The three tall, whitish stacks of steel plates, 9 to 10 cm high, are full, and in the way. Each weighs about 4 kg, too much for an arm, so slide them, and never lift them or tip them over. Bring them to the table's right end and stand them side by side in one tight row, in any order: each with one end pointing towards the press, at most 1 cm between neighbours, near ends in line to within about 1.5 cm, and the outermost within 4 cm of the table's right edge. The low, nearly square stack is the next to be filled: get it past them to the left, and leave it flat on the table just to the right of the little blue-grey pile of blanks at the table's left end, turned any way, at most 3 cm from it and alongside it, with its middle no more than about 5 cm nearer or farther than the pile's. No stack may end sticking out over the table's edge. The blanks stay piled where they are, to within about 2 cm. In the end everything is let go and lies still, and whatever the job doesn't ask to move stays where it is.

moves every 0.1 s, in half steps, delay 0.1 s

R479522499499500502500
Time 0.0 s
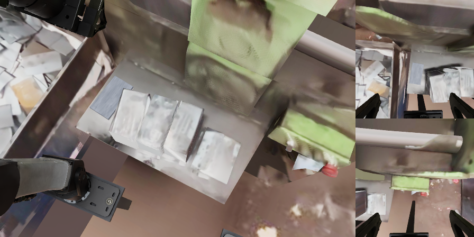C571 R585611284515589543593502464093 L458614333518590540592499461093

R460546498496498507500
R444562498494498510500
R459536500
R462532503503504503500
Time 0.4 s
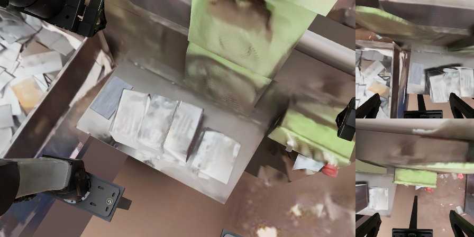C571 R577621282508592537594505467093 L458614333518590540592499461093

R460536504505504503500
R447552501501502506500
R461536502503504503500
R462534503503506505500
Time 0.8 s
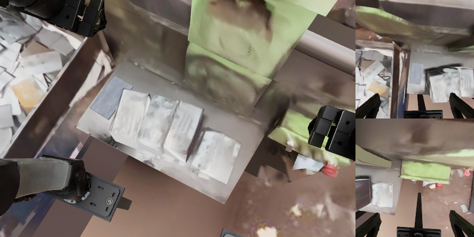C571 R569630281504594535594508468093 L458614333518590540592499461093

R458538504501506506500
R447552501500504508500
R461536502501506506500
R462534503501508506500
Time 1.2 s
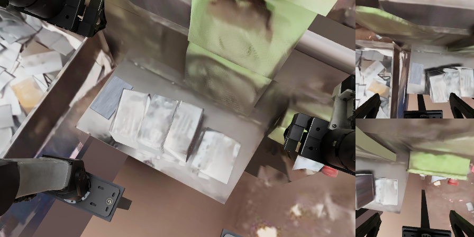C571 R561638281500595532594511468093 L458614333518590540592499461093

R456536507502506508500
R443550504498504509500
R457538503500506508500
R456536507500508508500
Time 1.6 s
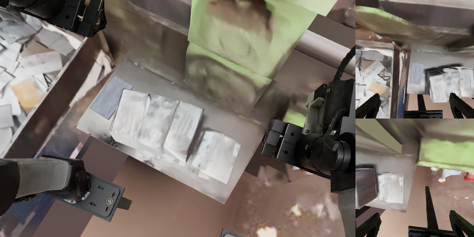C571 R553646280496596528594513469093 L458614333518590540592499461093

R453536510499508511500
R438548509497506513500
R454536507497506511500
R452542512495508512500
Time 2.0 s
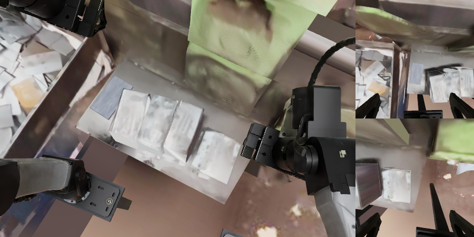C571 R545653280492596525593516468093 L458614333518590540592499461093

R446546516493508514500
R437554514492506517500
R449544511493506514500
R460538514497506513500
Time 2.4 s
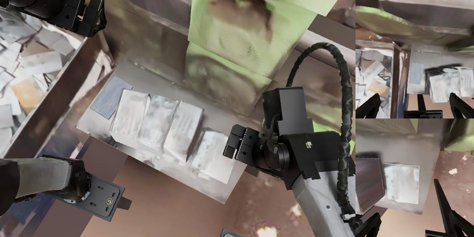C571 R538662281487597520592519466093 L458614333518590540592499461093

R469534514499506511500
R474536511499504511500
R477532508498502509500
R480526509498502509500
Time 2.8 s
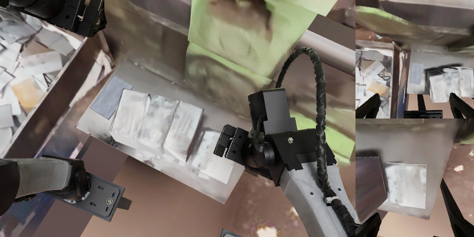C571 R534668282484597519590522463093 L458614333518590540592499461093

R480520509500500506500
R481520507
R484518502499500504500
R486518501497500505500
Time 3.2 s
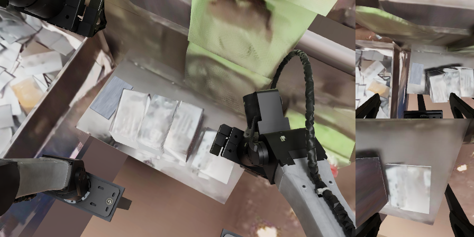C571 R533670283483597519590523463093 L458614333518590540592499461093

R486520501497502505500
R485514500
R489510499
R491504498
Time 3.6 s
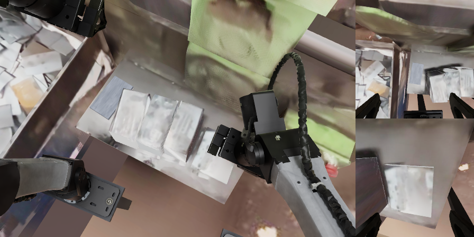C571 R532672284482597518590524463093 L458614333518590540592499461093

R493504498
R493504496
R493504496
R493504496
R495504495
R495504495
R493504496
R493504496
R495504495
R495504495
R493504496
R493504496
R495504495
R495504495
R495504495
R495504495
R495504495
R495504495
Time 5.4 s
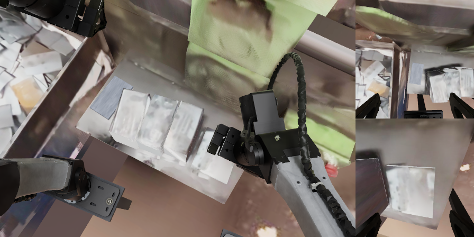C571 R532672284482597518589524462093 L458614333518590540592499461093

R495504495
R497502497
hold
hold
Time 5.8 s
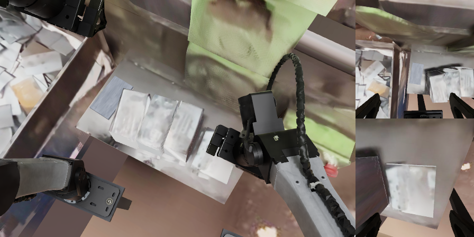C571 R531672284481597518589524462093 L458614333518590540592499461093

hold
R492520500498498500500
R484538500499496502500
R484550500
R489548505
R491534515
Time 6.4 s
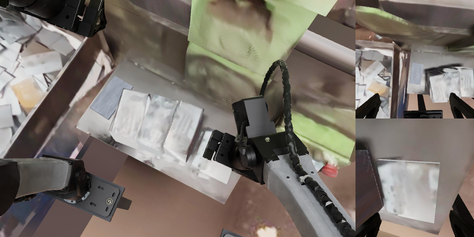C571 R530680282481597514590523463093 L458614333518590540592499461093

R488526519506500500500
R477514522506500500500
R469506524
R478500520
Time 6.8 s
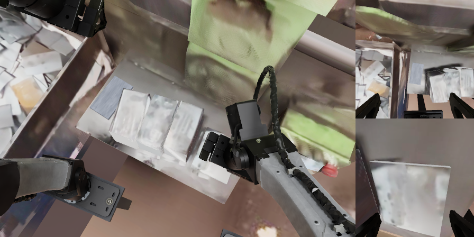C571 R526684283480597514590524465093 L458614333518590540592499461093

R485496520
R487494524503504497500
R489498521499502490500
R491502521498502482500
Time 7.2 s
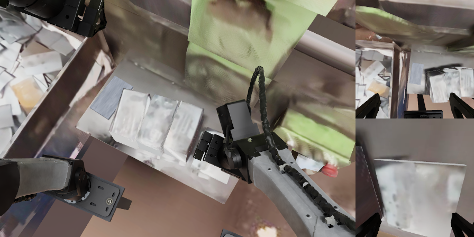C571 R525685283482598513591521463093 L458614333518590540592499461093

R493504520497502480500
R495504520498504478500
R499504519499504482500
R504502517500504484500
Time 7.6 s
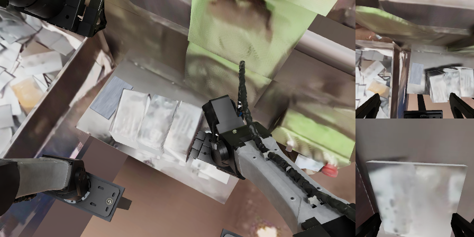C571 R525687283494600508592509462093 L458614333518590540592499461093

R508502515500504485500
R511504512499502486500
R511502512501502487460
R511500512501502489460
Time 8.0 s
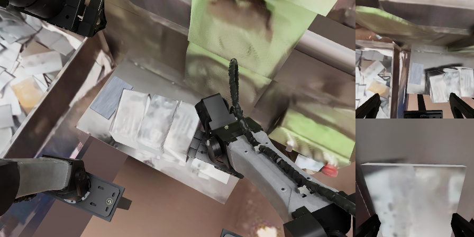C571 R525687284498600506592504461090 L458614333518590540592499461093

R509500510502502491460
R509500510502502491460
R509500510502502491460
R509500510502502491490
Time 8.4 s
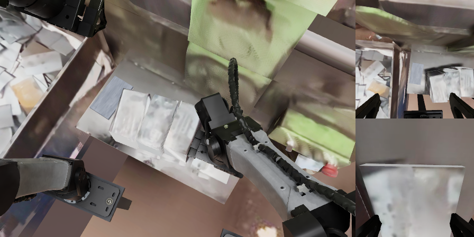C571 R525687284498600506592504461091 L458614333518590540592499461093

R509500510502502491490
R509500510502502491490
R509500510502502491490
R509500510502502491490
R509500510502502491490
R509500510502500491490
R509500510502502491490
R516470506502502491490 L501514496499510496478
R522442505502502491490 L501528489500518494478
R528412503504500493490 L506538484501528489488
R526412506506500492490 L509522487506524490500
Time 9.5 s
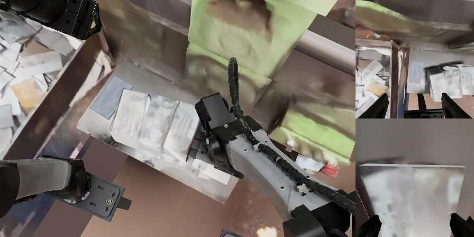C571 R526686281500600501592500461091 L458620332520591536590497457072

R526394506514500497490 L515514492509528487500
R528384503516498498490 L515518494509532485500
R532374498518498498490 L512528489506536484500
R527394501516498498490 L513518493505530486500
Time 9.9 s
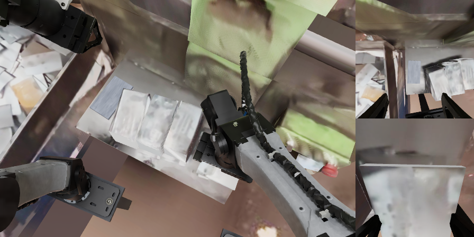C571 R529676278500600501592500461091 L457624330528590533585493448072

R533406485514496497490 L516514492507532486500
R540414471511496495490 L518516489507534486500
R547408457511496495490 L515526484504536484500
R539416467514496497490 L515518486505530486500
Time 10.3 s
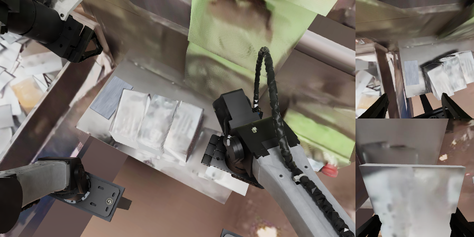C571 R533667273500600502592501461091 L458629328536589528577488437072

R546424464512494497490 L515514488505530486500
R554430462511494495490 L515516486504532484500
R561430456511494495490 L512524483502534483500
R547438465514492497490 L513520484502530485500
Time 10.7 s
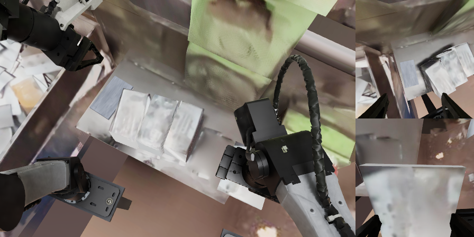C571 R540660266500600503592501460091 L458633326543587524568486428072

R557452463509490496490 L516522483500532485500
R569464464507488496490 L516524482498534484500
R582470467509488496490 L513530478496536483500
R561474472509484494490 L514522480496528484500
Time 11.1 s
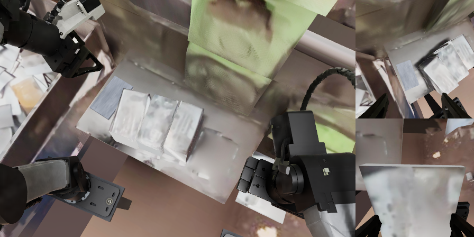C571 R550657260500600504591501458091 L458637325549585518557484420072

R557486481509478494490 L515520476496528483500
R564496490507476496490 L516520475496530483500
R581504496510480498490 L514528472493532481500
R567498506513480493490 L515522476494528483500
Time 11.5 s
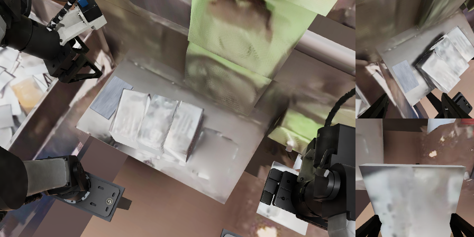C571 R562659254499600501591501459091 L458643323555583508544480412072

R568492508513476493490 L514520474494528483500
R571488505515474492490 L514518474493530481500
R588486498513480493490 L513526468491532480500
R570482501512480489490 L514518472491524482500
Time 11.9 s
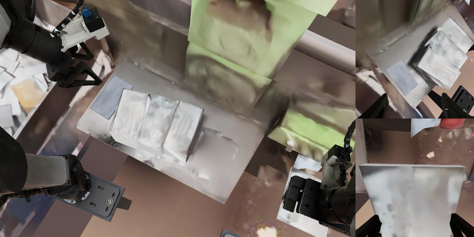C571 R571661252497600502592503462091 L458646322558582500532478408072

R544478510512478489490 L514524467491530482500
R523472517514480488490 L515530463489538480500
R515470519512486491490 L516544457484546477500
R513470517513492493490 L515550455482548478500
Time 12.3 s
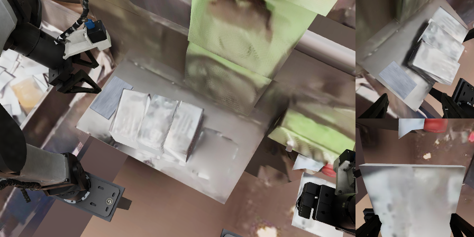C571 R575662251498600502595502468091 L458653319560579487515473405072

R513470517513494493490 L515554453484550477500
R513470517513496493490 L515554453485550481500
R513470517513496493490 L514538457488538485500
R513470517513498493490 L514532466491530488500
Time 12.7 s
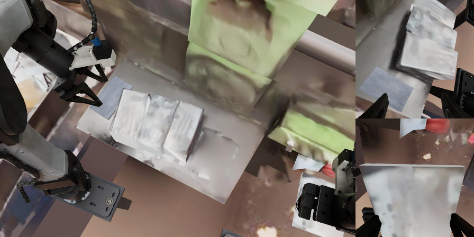C571 R575662251498600502595502470091 L460663315561573469492466406072

R513470517513498493490 L514528472494520491500
R513470517513498493490 L514530474492516492500
R513470517513498493490 L514528474490514492500
R513470517513498493490 L513520478490512494500
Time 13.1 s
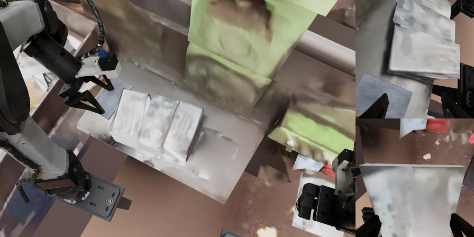C571 R575662251498600502595502470091 L461668313560571464484467407072

R513470517513498493490 L511516479490510494500
R513470517513498493490 L511512477490508494500
R513470517513498493490 L511512477488506495500
R510476514511498493490 L511512477488506495500
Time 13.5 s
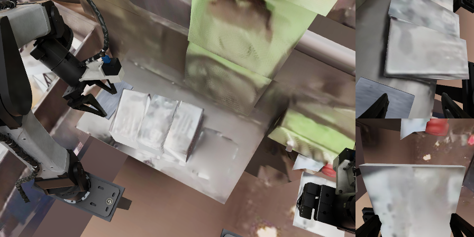C571 R576660252500600505596502471091 L461672313559571462480467408072

R504484507507500494490 L511510477488506495500
R501492504 L509504477488506495500
R500492502 L509498477488504495500
R500492502 L507494478488504495500
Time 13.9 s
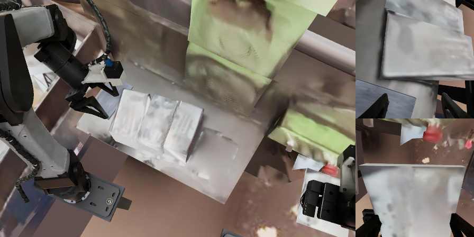C571 R576659253500600506596501471091 L462674313558571461478467408072

R500492502 L507492478488502495500
R500494502 L507492478486502495500
R500494502 L507492478486502495500
R500494502 L507492478486502495500
R500492502 L507492478486502495500
R502494501 L507492478486502495500
R502494501 L507492478486502495500
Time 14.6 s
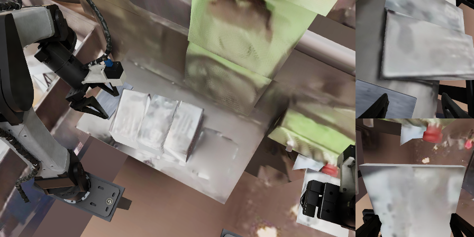C571 R576659253500600506596501471091 L462674313558571461478468408072

R500494502 L507490478486502495500
R500494502 L508490482491500496500
R500494502 L505492486493500498500
R502494501 L506494490
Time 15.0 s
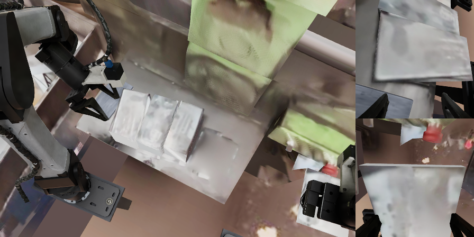C571 R576659253500600506596501471091 L462674311558569458477464410072

R500494502 L504492493
R500494502 L504494493
R500494502 L504494493
R502494501 L503494495
R502494501 L503494495
R500494502 L503494495
R500494502 L503494495
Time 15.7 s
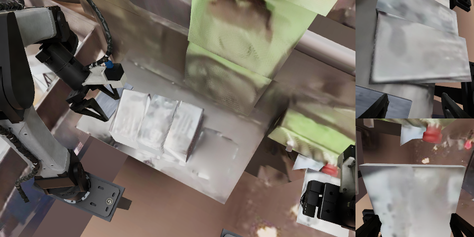C571 R576659253501600506596501471091 L462674311558569457477464410072

R500494502 L503494495
R502494501 L503494495
R502494501 L503496497
R500494502 L503496497
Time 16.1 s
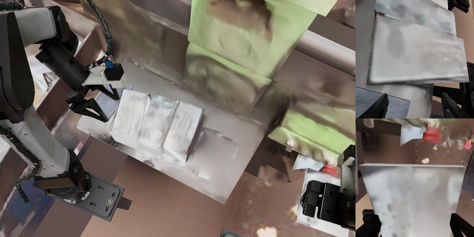C571 R576659253501600506596501471091 L462673310559568456477463410072

R500494502 L502496500
R500496502 L502498500
R502494501 L517498496499498494500
R502494501 L532500496499498490500
R502494501 L546498503500494484500
R500496502 L552494518503488481500
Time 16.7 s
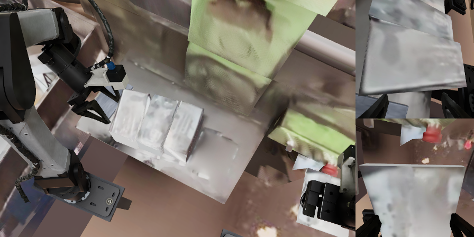C571 R576659253501600506596501471091 L466673308560566454474462411072

R500496502 L557490531504488476500
R500496502 L569484536505492470500
R502496501 L582474531501492463500
R500496502 L589464527497492457500
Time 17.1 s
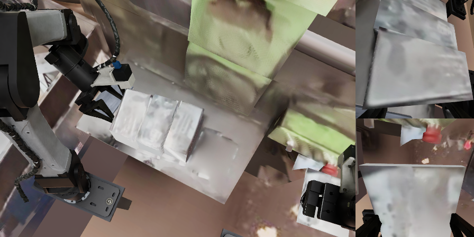C571 R576659253501600506596501471091 L469674310561564453472463412072

R500496502 L586456513489486457500
R500496502 L589448500482484455500
R500496502 L590440481475482457500
R500496502 L589434469466482457500
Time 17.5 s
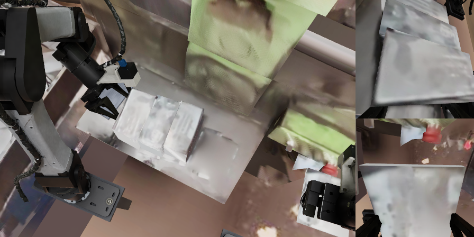C571 R576659253501600506596501471091 L471674311561563452469463412072

L594436470466482457500
L600440473466484457500
L607442475466486455500
L610444476466486455500
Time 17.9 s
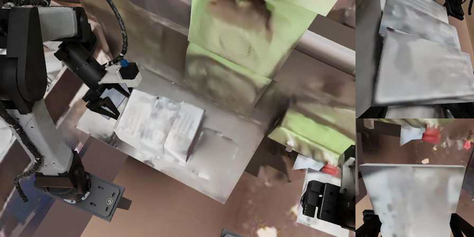C571 R576659253501600507595501470091 L473674311560562450467463413072

L610444476466484455500
L610444478468482454500
L612446478468482454500
L614446479468482454500
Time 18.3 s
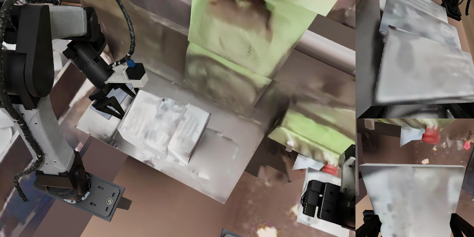C571 R576659253502600507595501470091 L476675311559560447463462415072

L617448481468482454500
L619448480468482454500
L621450480468482454500
L621450482469482452500
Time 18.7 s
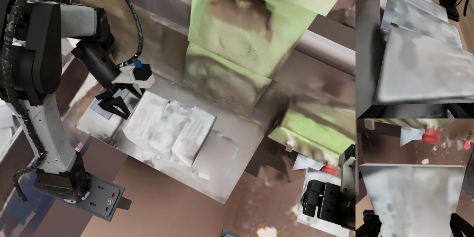C571 R576659253502600507595501470091 L479676310557559443459461418072

L633448479469482450500
L636452482469484450500
L637452478471484450500
L633452479469482450500
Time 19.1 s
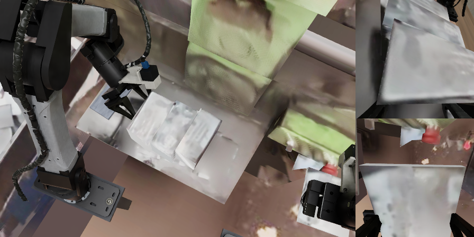C571 R576659253502600507595501470091 L484677310556557439454460421072

L620450484469478452500
L618446487469476452500
L604452496475476457500
L596456503480476462500
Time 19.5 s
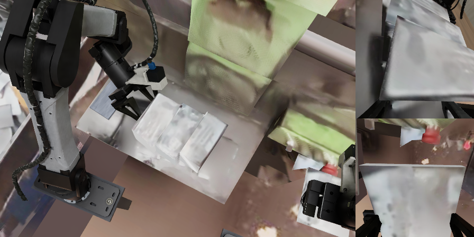C571 R576659253502600507595501470091 L486678310556554437452458423072

L581464510485478467500
L573470519490478469500
L568476524493480473500
L566476525495480472500
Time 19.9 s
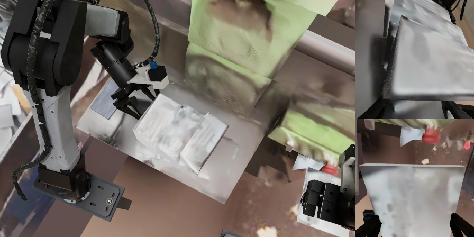C571 R576659253502600507595501470091 L487679310556553437452458423072

L561480528496482476500
L555484531498482478500
L550488533501482481500
L547492540502484483500
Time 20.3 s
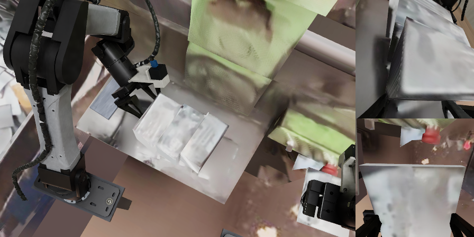C571 R576659253502600507595501470090 L487679311557553437452459422072

L542496545504484484500
L543498547504484484500
L548496550508484483500
L546496552508484483500
L549498556512486483500
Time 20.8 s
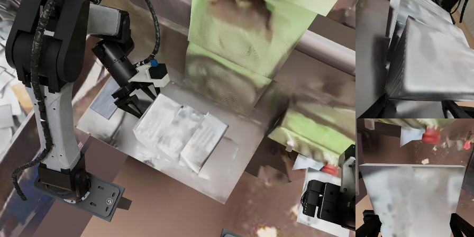C571 R576659253502600507595501470090 L487679311557551436453456423072

L548498558512486483500
L500500500500500500500
L500500500500500500500
L503500505
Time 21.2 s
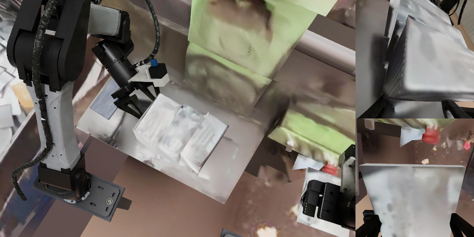C571 R576659253502600507595501470090 L487679311557550435454454424072

L503500505
L503500505
L503498505
L503500505
L503500505
L503498505
L503500505
L503500505
L503500505
L503500505
L503500505
L503498505
L503500503
L503500503
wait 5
L492498502510496498500
L484498500521494495500
L479500497531492490500
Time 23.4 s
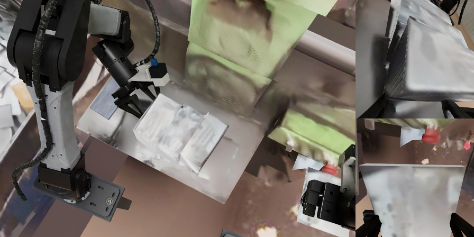C571 R576659253502600507595501470090 L487680310557551436454455423072

L477496498538490488500
L481498505542492487500
L485502506545492489500
L491504504545492489500
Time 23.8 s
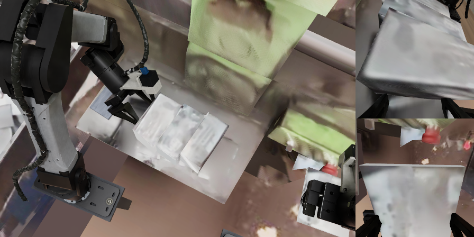C571 R576659253502600507595501470090 L484679308562557446456469416072

L494504501545492489500
L516492496527488483500
L535482491509486477500
L545474489491484473500
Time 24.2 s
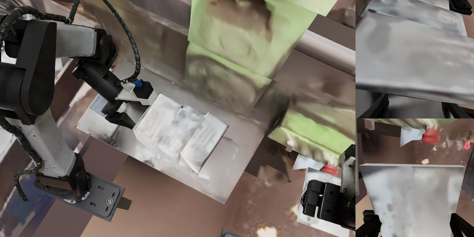C571 R576659253502600507595501470090 L483679307567561457457484411072

L553458480478482469500
L556456476475484467500
L557456473475484467500
L561456470475484465500
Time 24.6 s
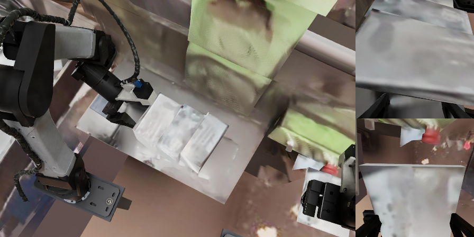C571 R576659253502600507595501470090 L484679307567561458458485411072

L566456467475484465500
L574448459471486460500
L580438451468488454500
L587430443464490449500
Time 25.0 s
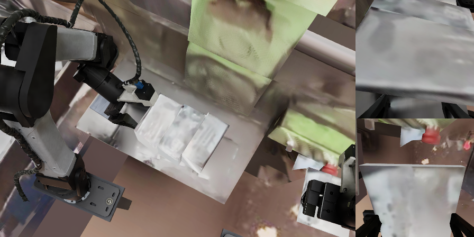C571 R576659253502600507595501470090 L485681307567561458458485411072

L600420431463492441500
L599422434465492443500
L592420440462488446500
L587420443462490446500
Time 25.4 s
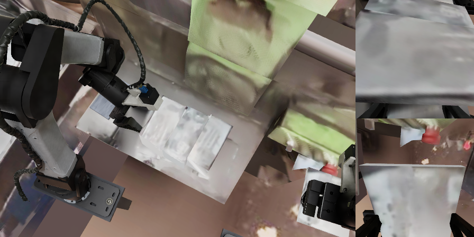C571 R576659253502600507595501470090 L489681304569558457455487411072

L581422445464492447500
L580426443464494447500
L580428441464496447500
L582430440464498447500
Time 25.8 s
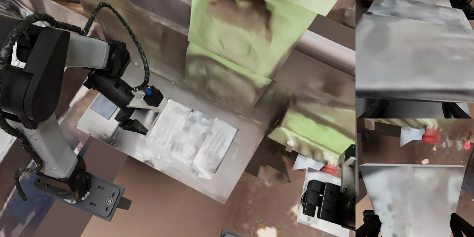C571 R576659253502600507595501470090 L493681302571555456455488412072

L581430438464500447500
L581432436464500447500
L580434434464502449500
L578438435464502449500
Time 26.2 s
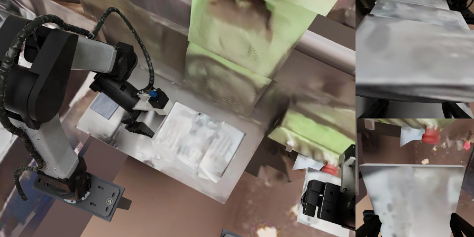C571 R576659253502600507595501470090 L496681301572552454453488412072

L586438431466504447500
L578436435466504449500
L582432434466506447500
L571440445474504453500
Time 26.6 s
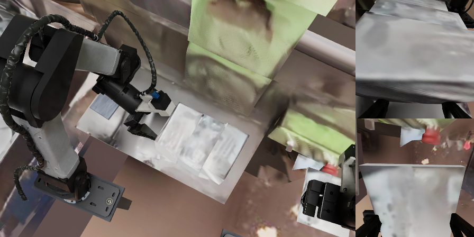C571 R576659253502600507595501470090 L497682300572550452453485413072

L579436445475504449500
L562454460483502459500
L555458464486502462500
L543468475492500469500
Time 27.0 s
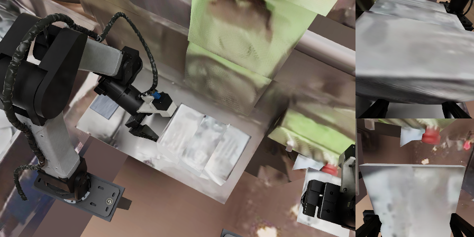C571 R576659253502600507595501470090 L498682299574548452453485413072

L538466478493500473500
L534466481494500475500
L531468486497500478500
L528470489497500480500
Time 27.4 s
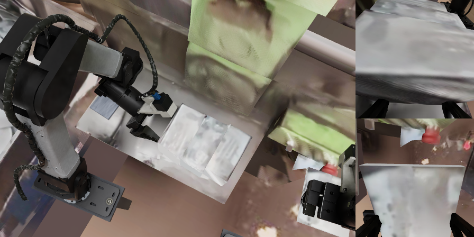C571 R576659253502600507595501470090 L498682299574547452453485413072

L525472492499500482500
L521476495502500483500
L521474495502500485500
L521474495500500484500
L523474494500500484500
L523478494502500483500
L523480494502500483500
L500500500500500500500
hold
L500498500
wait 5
L511480493497502488500
L523464484495506479500
L531454474487506472500
L541448465481504466500
L548440455475504459500
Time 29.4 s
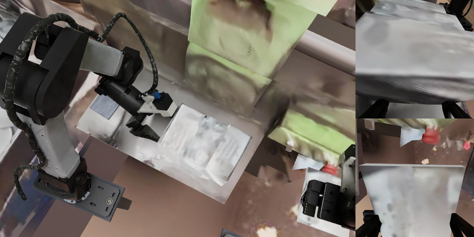C571 R576659253502600507595501470090 L498681299573547451452484414072

L555432447470502454500
L561436446471504452500
L562438443474504453500
L565442440476506453500
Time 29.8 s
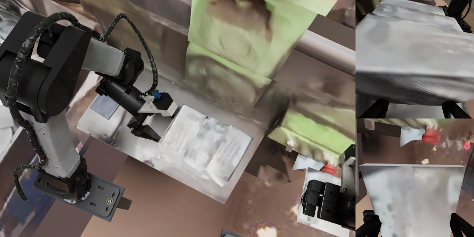C571 R576659253502600507595501470090 L500681298575544450451485414072

L565442440476506454500
L558446444475506459500
L549446448476504463500
L545454451479504464500
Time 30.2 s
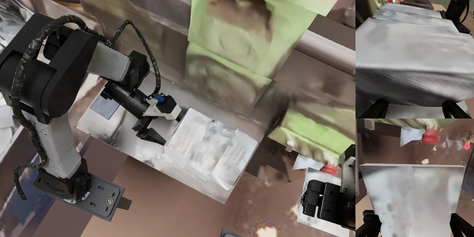C571 R576659253502600507595501470090 L502681296576540449450485415072

L536466464484502471500
L527476477493504479500
L519486485497504486500
L514492490499502490500
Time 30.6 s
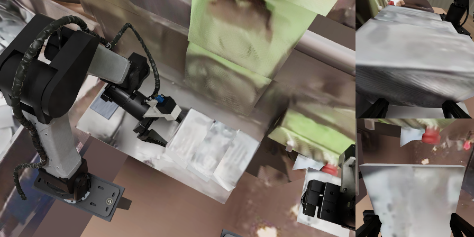C571 R576659253502600507595501470090 L503681296577538449451486414072

L513494493500502492500
L509498496502502493500
L506500499505502495500
L503504503506502499500
L501508506508500500500
L498512509509500502500
L495514512512500505500
L495514512510500506500
L494518510510500506500
L497518511509500504500
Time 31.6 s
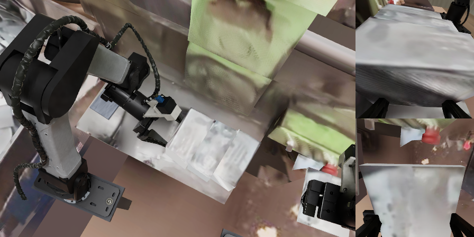C571 R576659253502600507595501470090 L503681296577539450451486414072

L496520509509500504500
L500500500500500500500
L500500500
hold
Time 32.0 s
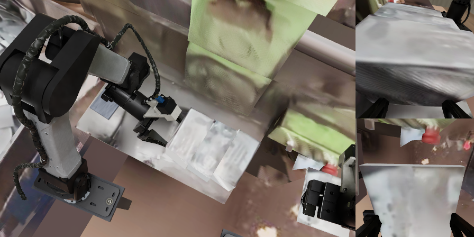C571 R576659253502600507595500470090 L503682296577539449451486414072

hold
hold
hold
hold
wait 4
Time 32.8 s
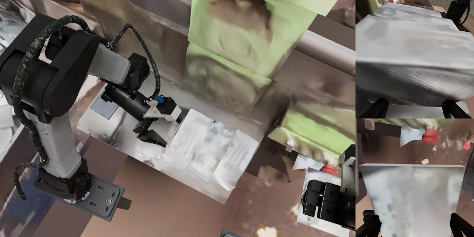C571 R576659253502600507595500470090 L503682296577539449451486414072

hold
hold
hold
hold
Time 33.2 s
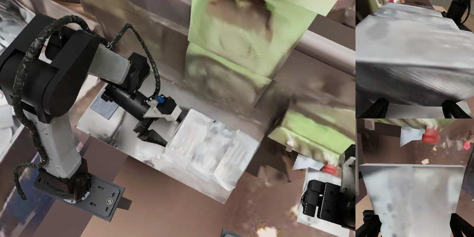C571 R576659253502600507596500471090 L503682296577539450451486414072

R476490512500492500490 L484474502
R453480524498486500490 L469448502
R432472534500482502490 L457424503
R446474522501490504490 L463434499
R445476518499496502490 L457444492501498510500
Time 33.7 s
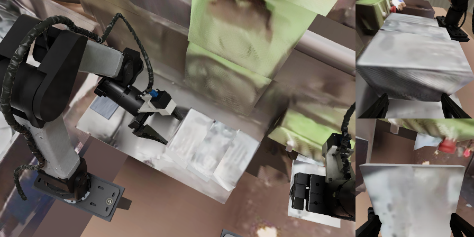C571 R568656259502600508599500484090 L500673299579538452452490413072

R439478520495494503490 L448452488499494519500
R427474529495488503490 L439448497500488525500
R447482520497496503490 L453464493499492521500
R452486520495498503490 L453474493496490524500
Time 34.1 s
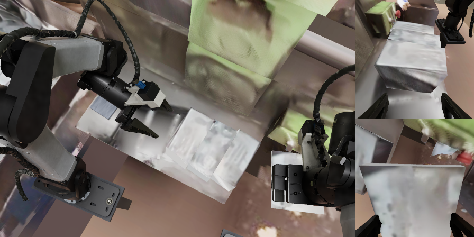C571 R557651264500600509600500495090 L493665299579544458458490410072

R446488522492494502490 L448482499494486526500
R432484532492488500490 L438478507497478530500
R449488525496494501490 L453482503498484523500
R453490526496494499490 L453484502496482524500
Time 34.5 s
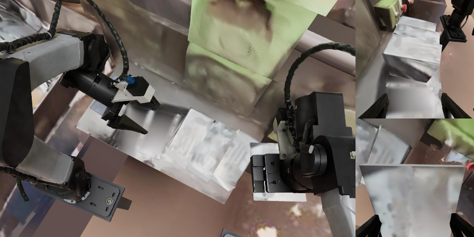C571 R547649268499600507600501505090 L486662302579551467468489406072

R449492527496492499490 L448486505494480526500
R435488535495486497490 L437480512497474528500
R450492529498490499490 L452484506497482521500
R452492529498492499490 L452484504495482522500
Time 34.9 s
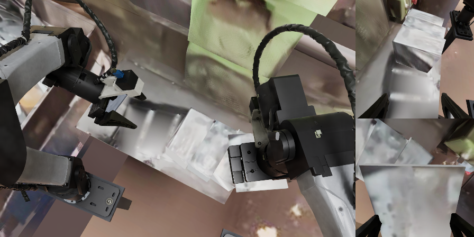C571 R537648273498600505599501514090 L480659305578558477480488403072

R448494532498488499490 L445486504494480524500
R436494539495482497490 L433480511496474526500
R450496529498486499490 L448484505497482521500
R450498529498486499490 L447484503495482522500
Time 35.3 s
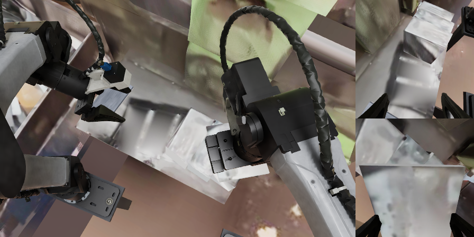C571 R528647279498600504597501524090 L472656308575565487493488401072

R445498528498484499490 L441484503495480522500
R433496536497478497490 L427478512496474524500
R452500529498484499490 L445482504497482519500
R452502529498484499490 L443482504495482520500
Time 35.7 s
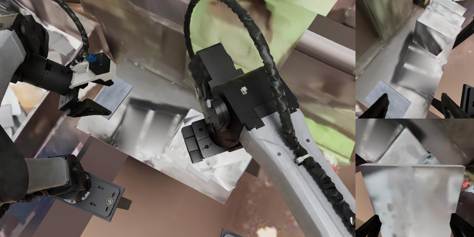C571 R518646284497600503594502534090 L463653311571570497506489401072

R450502529497480497490 L437482504495480522500
R435504537497474495490 L420474512496472524500
R449504527499478496490 L441480504497480519500
R453508524497476497490 L441480503495482520500
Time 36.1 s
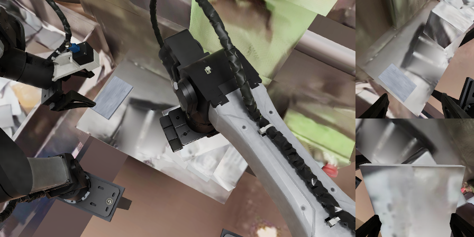C571 R508647290497600503590501544090 L453650315565576506519492402072

R453508524497474497490 L433480505493480520500
R438510534497470495490 L417472513494474524500
R453510526499476496490 L437482505492480518500
R454516524499474496490 L439486503490480517500
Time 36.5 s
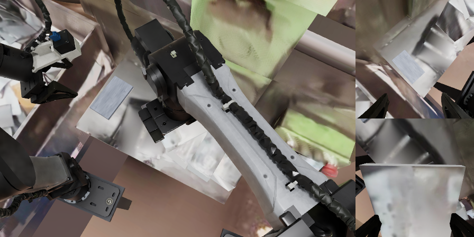C571 R498649296497600502584501554090 L443646318557581514530496405072

R456518523497472497490 L433484505488478519500
R446520532497466495490 L415474513491472523500
R457516525499474496490 L436482508492480518500
R461526524499472496490 L437484504490478519500
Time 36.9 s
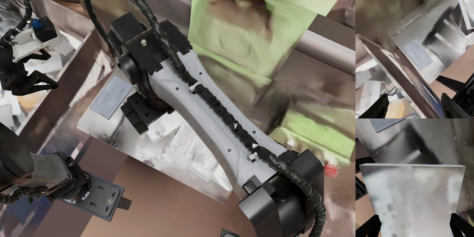C571 R489652302497600502576501565090 L433642322548585520541499409072

R465532523499470496490 L433482505486476520500
R458538529499466496490 L419474512487472524500
R459556533500464500490 L437482505490478517500
R466568529500464500490 L466496494490486511500
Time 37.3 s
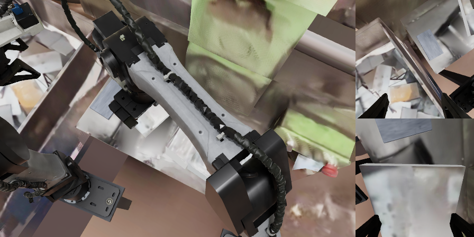C571 R481661307498600500565501576090 L423638325538589524550502414072

R475570525500468502490 L484504485489492505500
R484550517500476502490 L489504488491494504500
R492546508501482504490 L491504488493494504500
R500544500500488502490 L489504490493494504500
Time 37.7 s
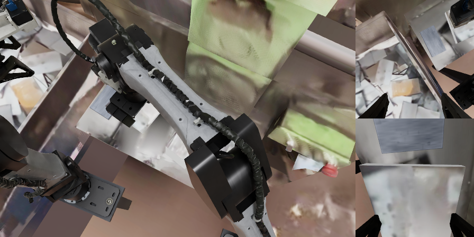C571 R478668310497600502557500582090 L423638325537590523551501414072

R507548494498490500490 L489504490493496504500
R507540494498492500490 L489502490493496504500
R504530499499494502490 L491502490493496504500
R504524499 L492502492495496503500
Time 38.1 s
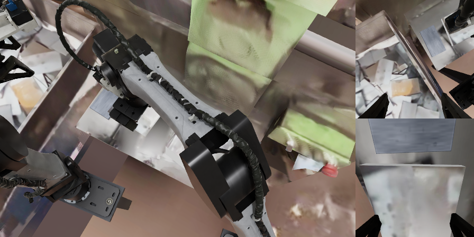C571 R478675310497600502553500585090 L423638325537590523552500414072

R506524499 L490502492495496503500
R507528496 L490502492495496503500
R509528494496496501490 L490502492495496503500
R509530494 L490502492495496503500
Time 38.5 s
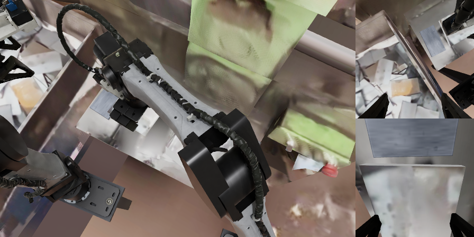C571 R478677311496600503552499585090 L423638325537590523552500414072

R508524492 L490502492495496503500
R508516492 L492502494495496503500
R506512492 L495502495
R508510492 L495500497
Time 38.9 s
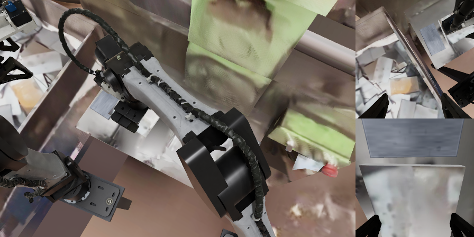C571 R478678311496600503552499586090 L422639324536591521553499415072

R508510492
R510512489
R510512489494498500490
R510512489494498500490
R513516486494500500490
R515520486494500500490
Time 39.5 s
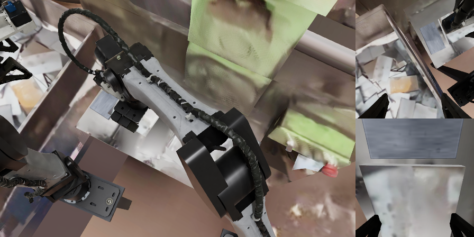C571 R478679311496600504551499586090 L422639323535591521553499415072

R518524483491502498490
R518522483492502500490
R519518485494502500490
R519520485494502500490
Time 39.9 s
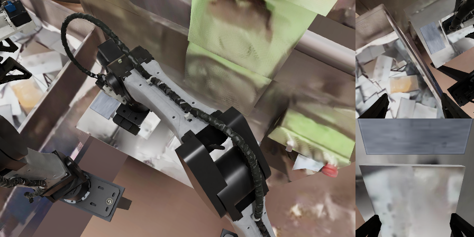C571 R479682309497600502551500586090 L422639323535591521553499415072

R521516484494504500490
R516514490494502501490
R514516490
R513516493
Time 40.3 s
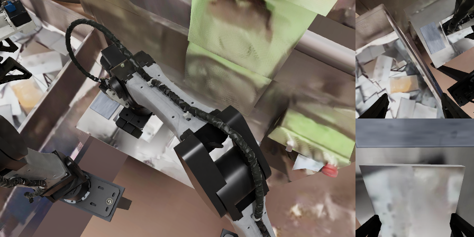C571 R480684309497600501552501586090 L422639323535591521553499415072

R512520491
R512516489
R512518489
R512520489
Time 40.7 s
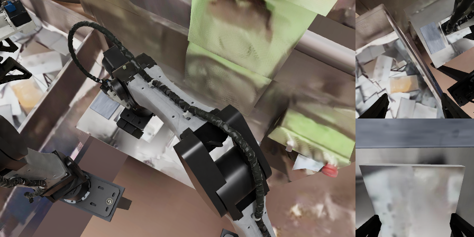C571 R480686309497600501552501586090 L422639323535591521553499415072

R512524489494502500490
R513528486494502500490
R513526486494502500490
R513530486493502498490
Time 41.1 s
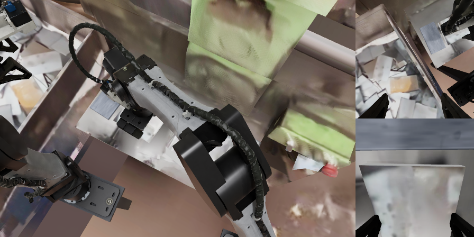C571 R479687309495600502552501585091 L422639323535591521553499415072

R517534485493502498490
R517540485493502498490
R517546485493502496490
R517550485495502495490
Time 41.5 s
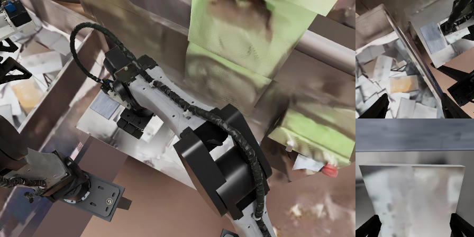C571 R480687309494600501552503585090 L422639323535591521553499415072

R519552487495502495490
R519550487494502493490
R500500500500500500490
hold
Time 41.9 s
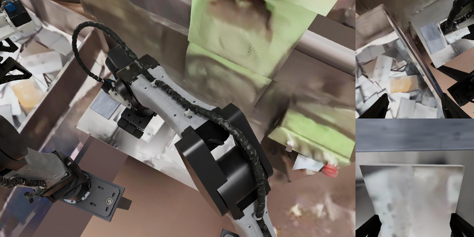C571 R480687309493600501552503585090 L422639323535591521553499415072

hold
hold
R502502501500500500514
hold
hold
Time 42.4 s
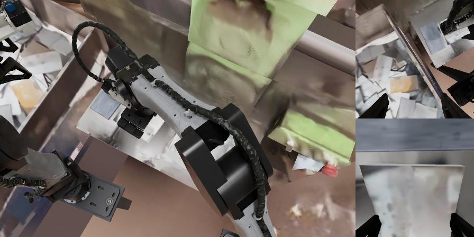C571 R479686310492600502552503585093 L422639323535591521553499415072

R509510494
R517516485494502493500
R517516485494502493500
R517478485494502493500
R515438486494500493500
R517402485497500495500
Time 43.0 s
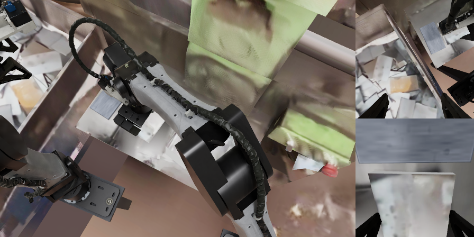C571 R477683311491600503552503585093 L422639323535591521553499415072

R518378481
R530380464497500497500
R540394447493502498500
R549408432494502500500
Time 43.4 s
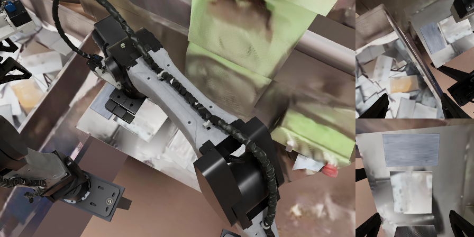C571 R477661312485598510552499585093 L422639323535591521553499415072

R550412430496500501500
R549414432497502503500
R545418433497502503500
R532460449492502500500
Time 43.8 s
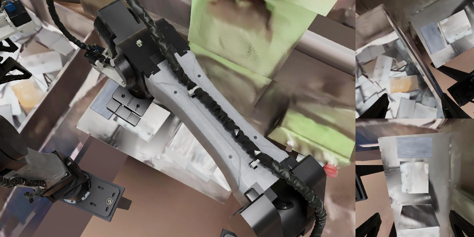C571 R482641305480596517552496585093 L422639323535591521553499415072

R523498461487500497500
R514524474484500494500
R511534479482500492500
R510534481483500492500
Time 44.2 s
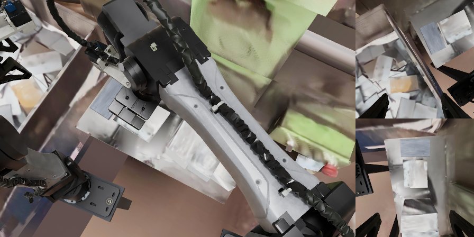C571 R484636303478596519552495585093 L422639323535591521553499415072

R510532483484500494500
R508532483484500494500
R508532483484500494500
R506532484484500494500
R507532486486500493500
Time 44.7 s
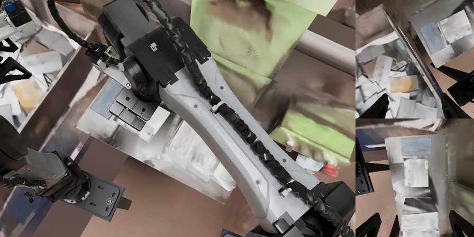C571 R484637302479596518552496585093 L422639323535591521553499415072

R507532486486502493500
R507532486486502493500
R507532486486502493500
R507532488486502493500
R507532486486500493500
R505530488486500495500
R505530488486500495500
R505530488488500495500
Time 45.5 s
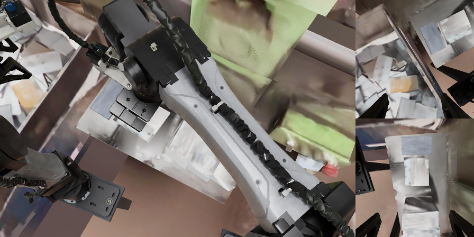C571 R484637302479596517552497585093 L422639323535591521553499415072

R506530490488500495500
R506530490488500495500
R506530490488500495500
R506530490488500495500
R506530490488500495500
R506528490488500495500
R502524493491500496500
R501516496493500498500
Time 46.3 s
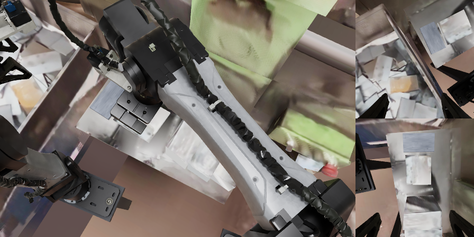C571 R484639301480597513552499585093 L422639323535591521553499415072

R501508498
R501506498
R501506498
R501506498
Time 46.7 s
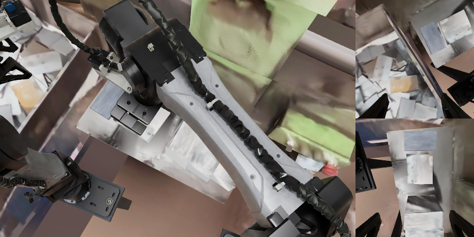C571 R484640300480597512552500585093 L422639323535591521553499415072

R500506498
R501506498
R502506500
R502506500
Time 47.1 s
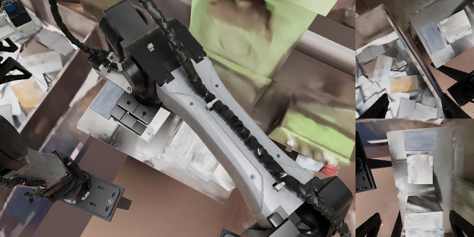C571 R484640300480597512552500585093 L422639323535591521553499415072

R502506500
R501506498
R501506498
R501506498
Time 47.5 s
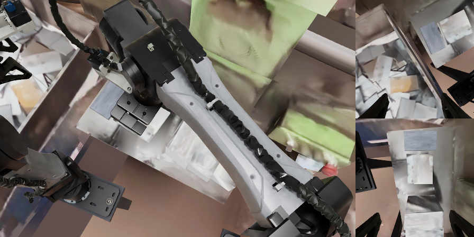C571 R484640300480597512552500585093 L422639323535591521553499415072

R502506500
R502506500
R500506500
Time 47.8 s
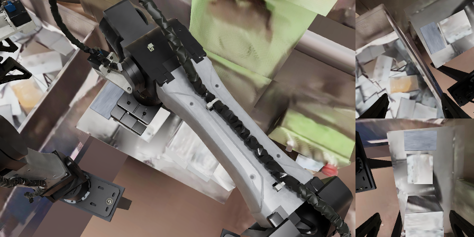C571 R484640300480597512552500585093 L422639323535591521553499415072

done
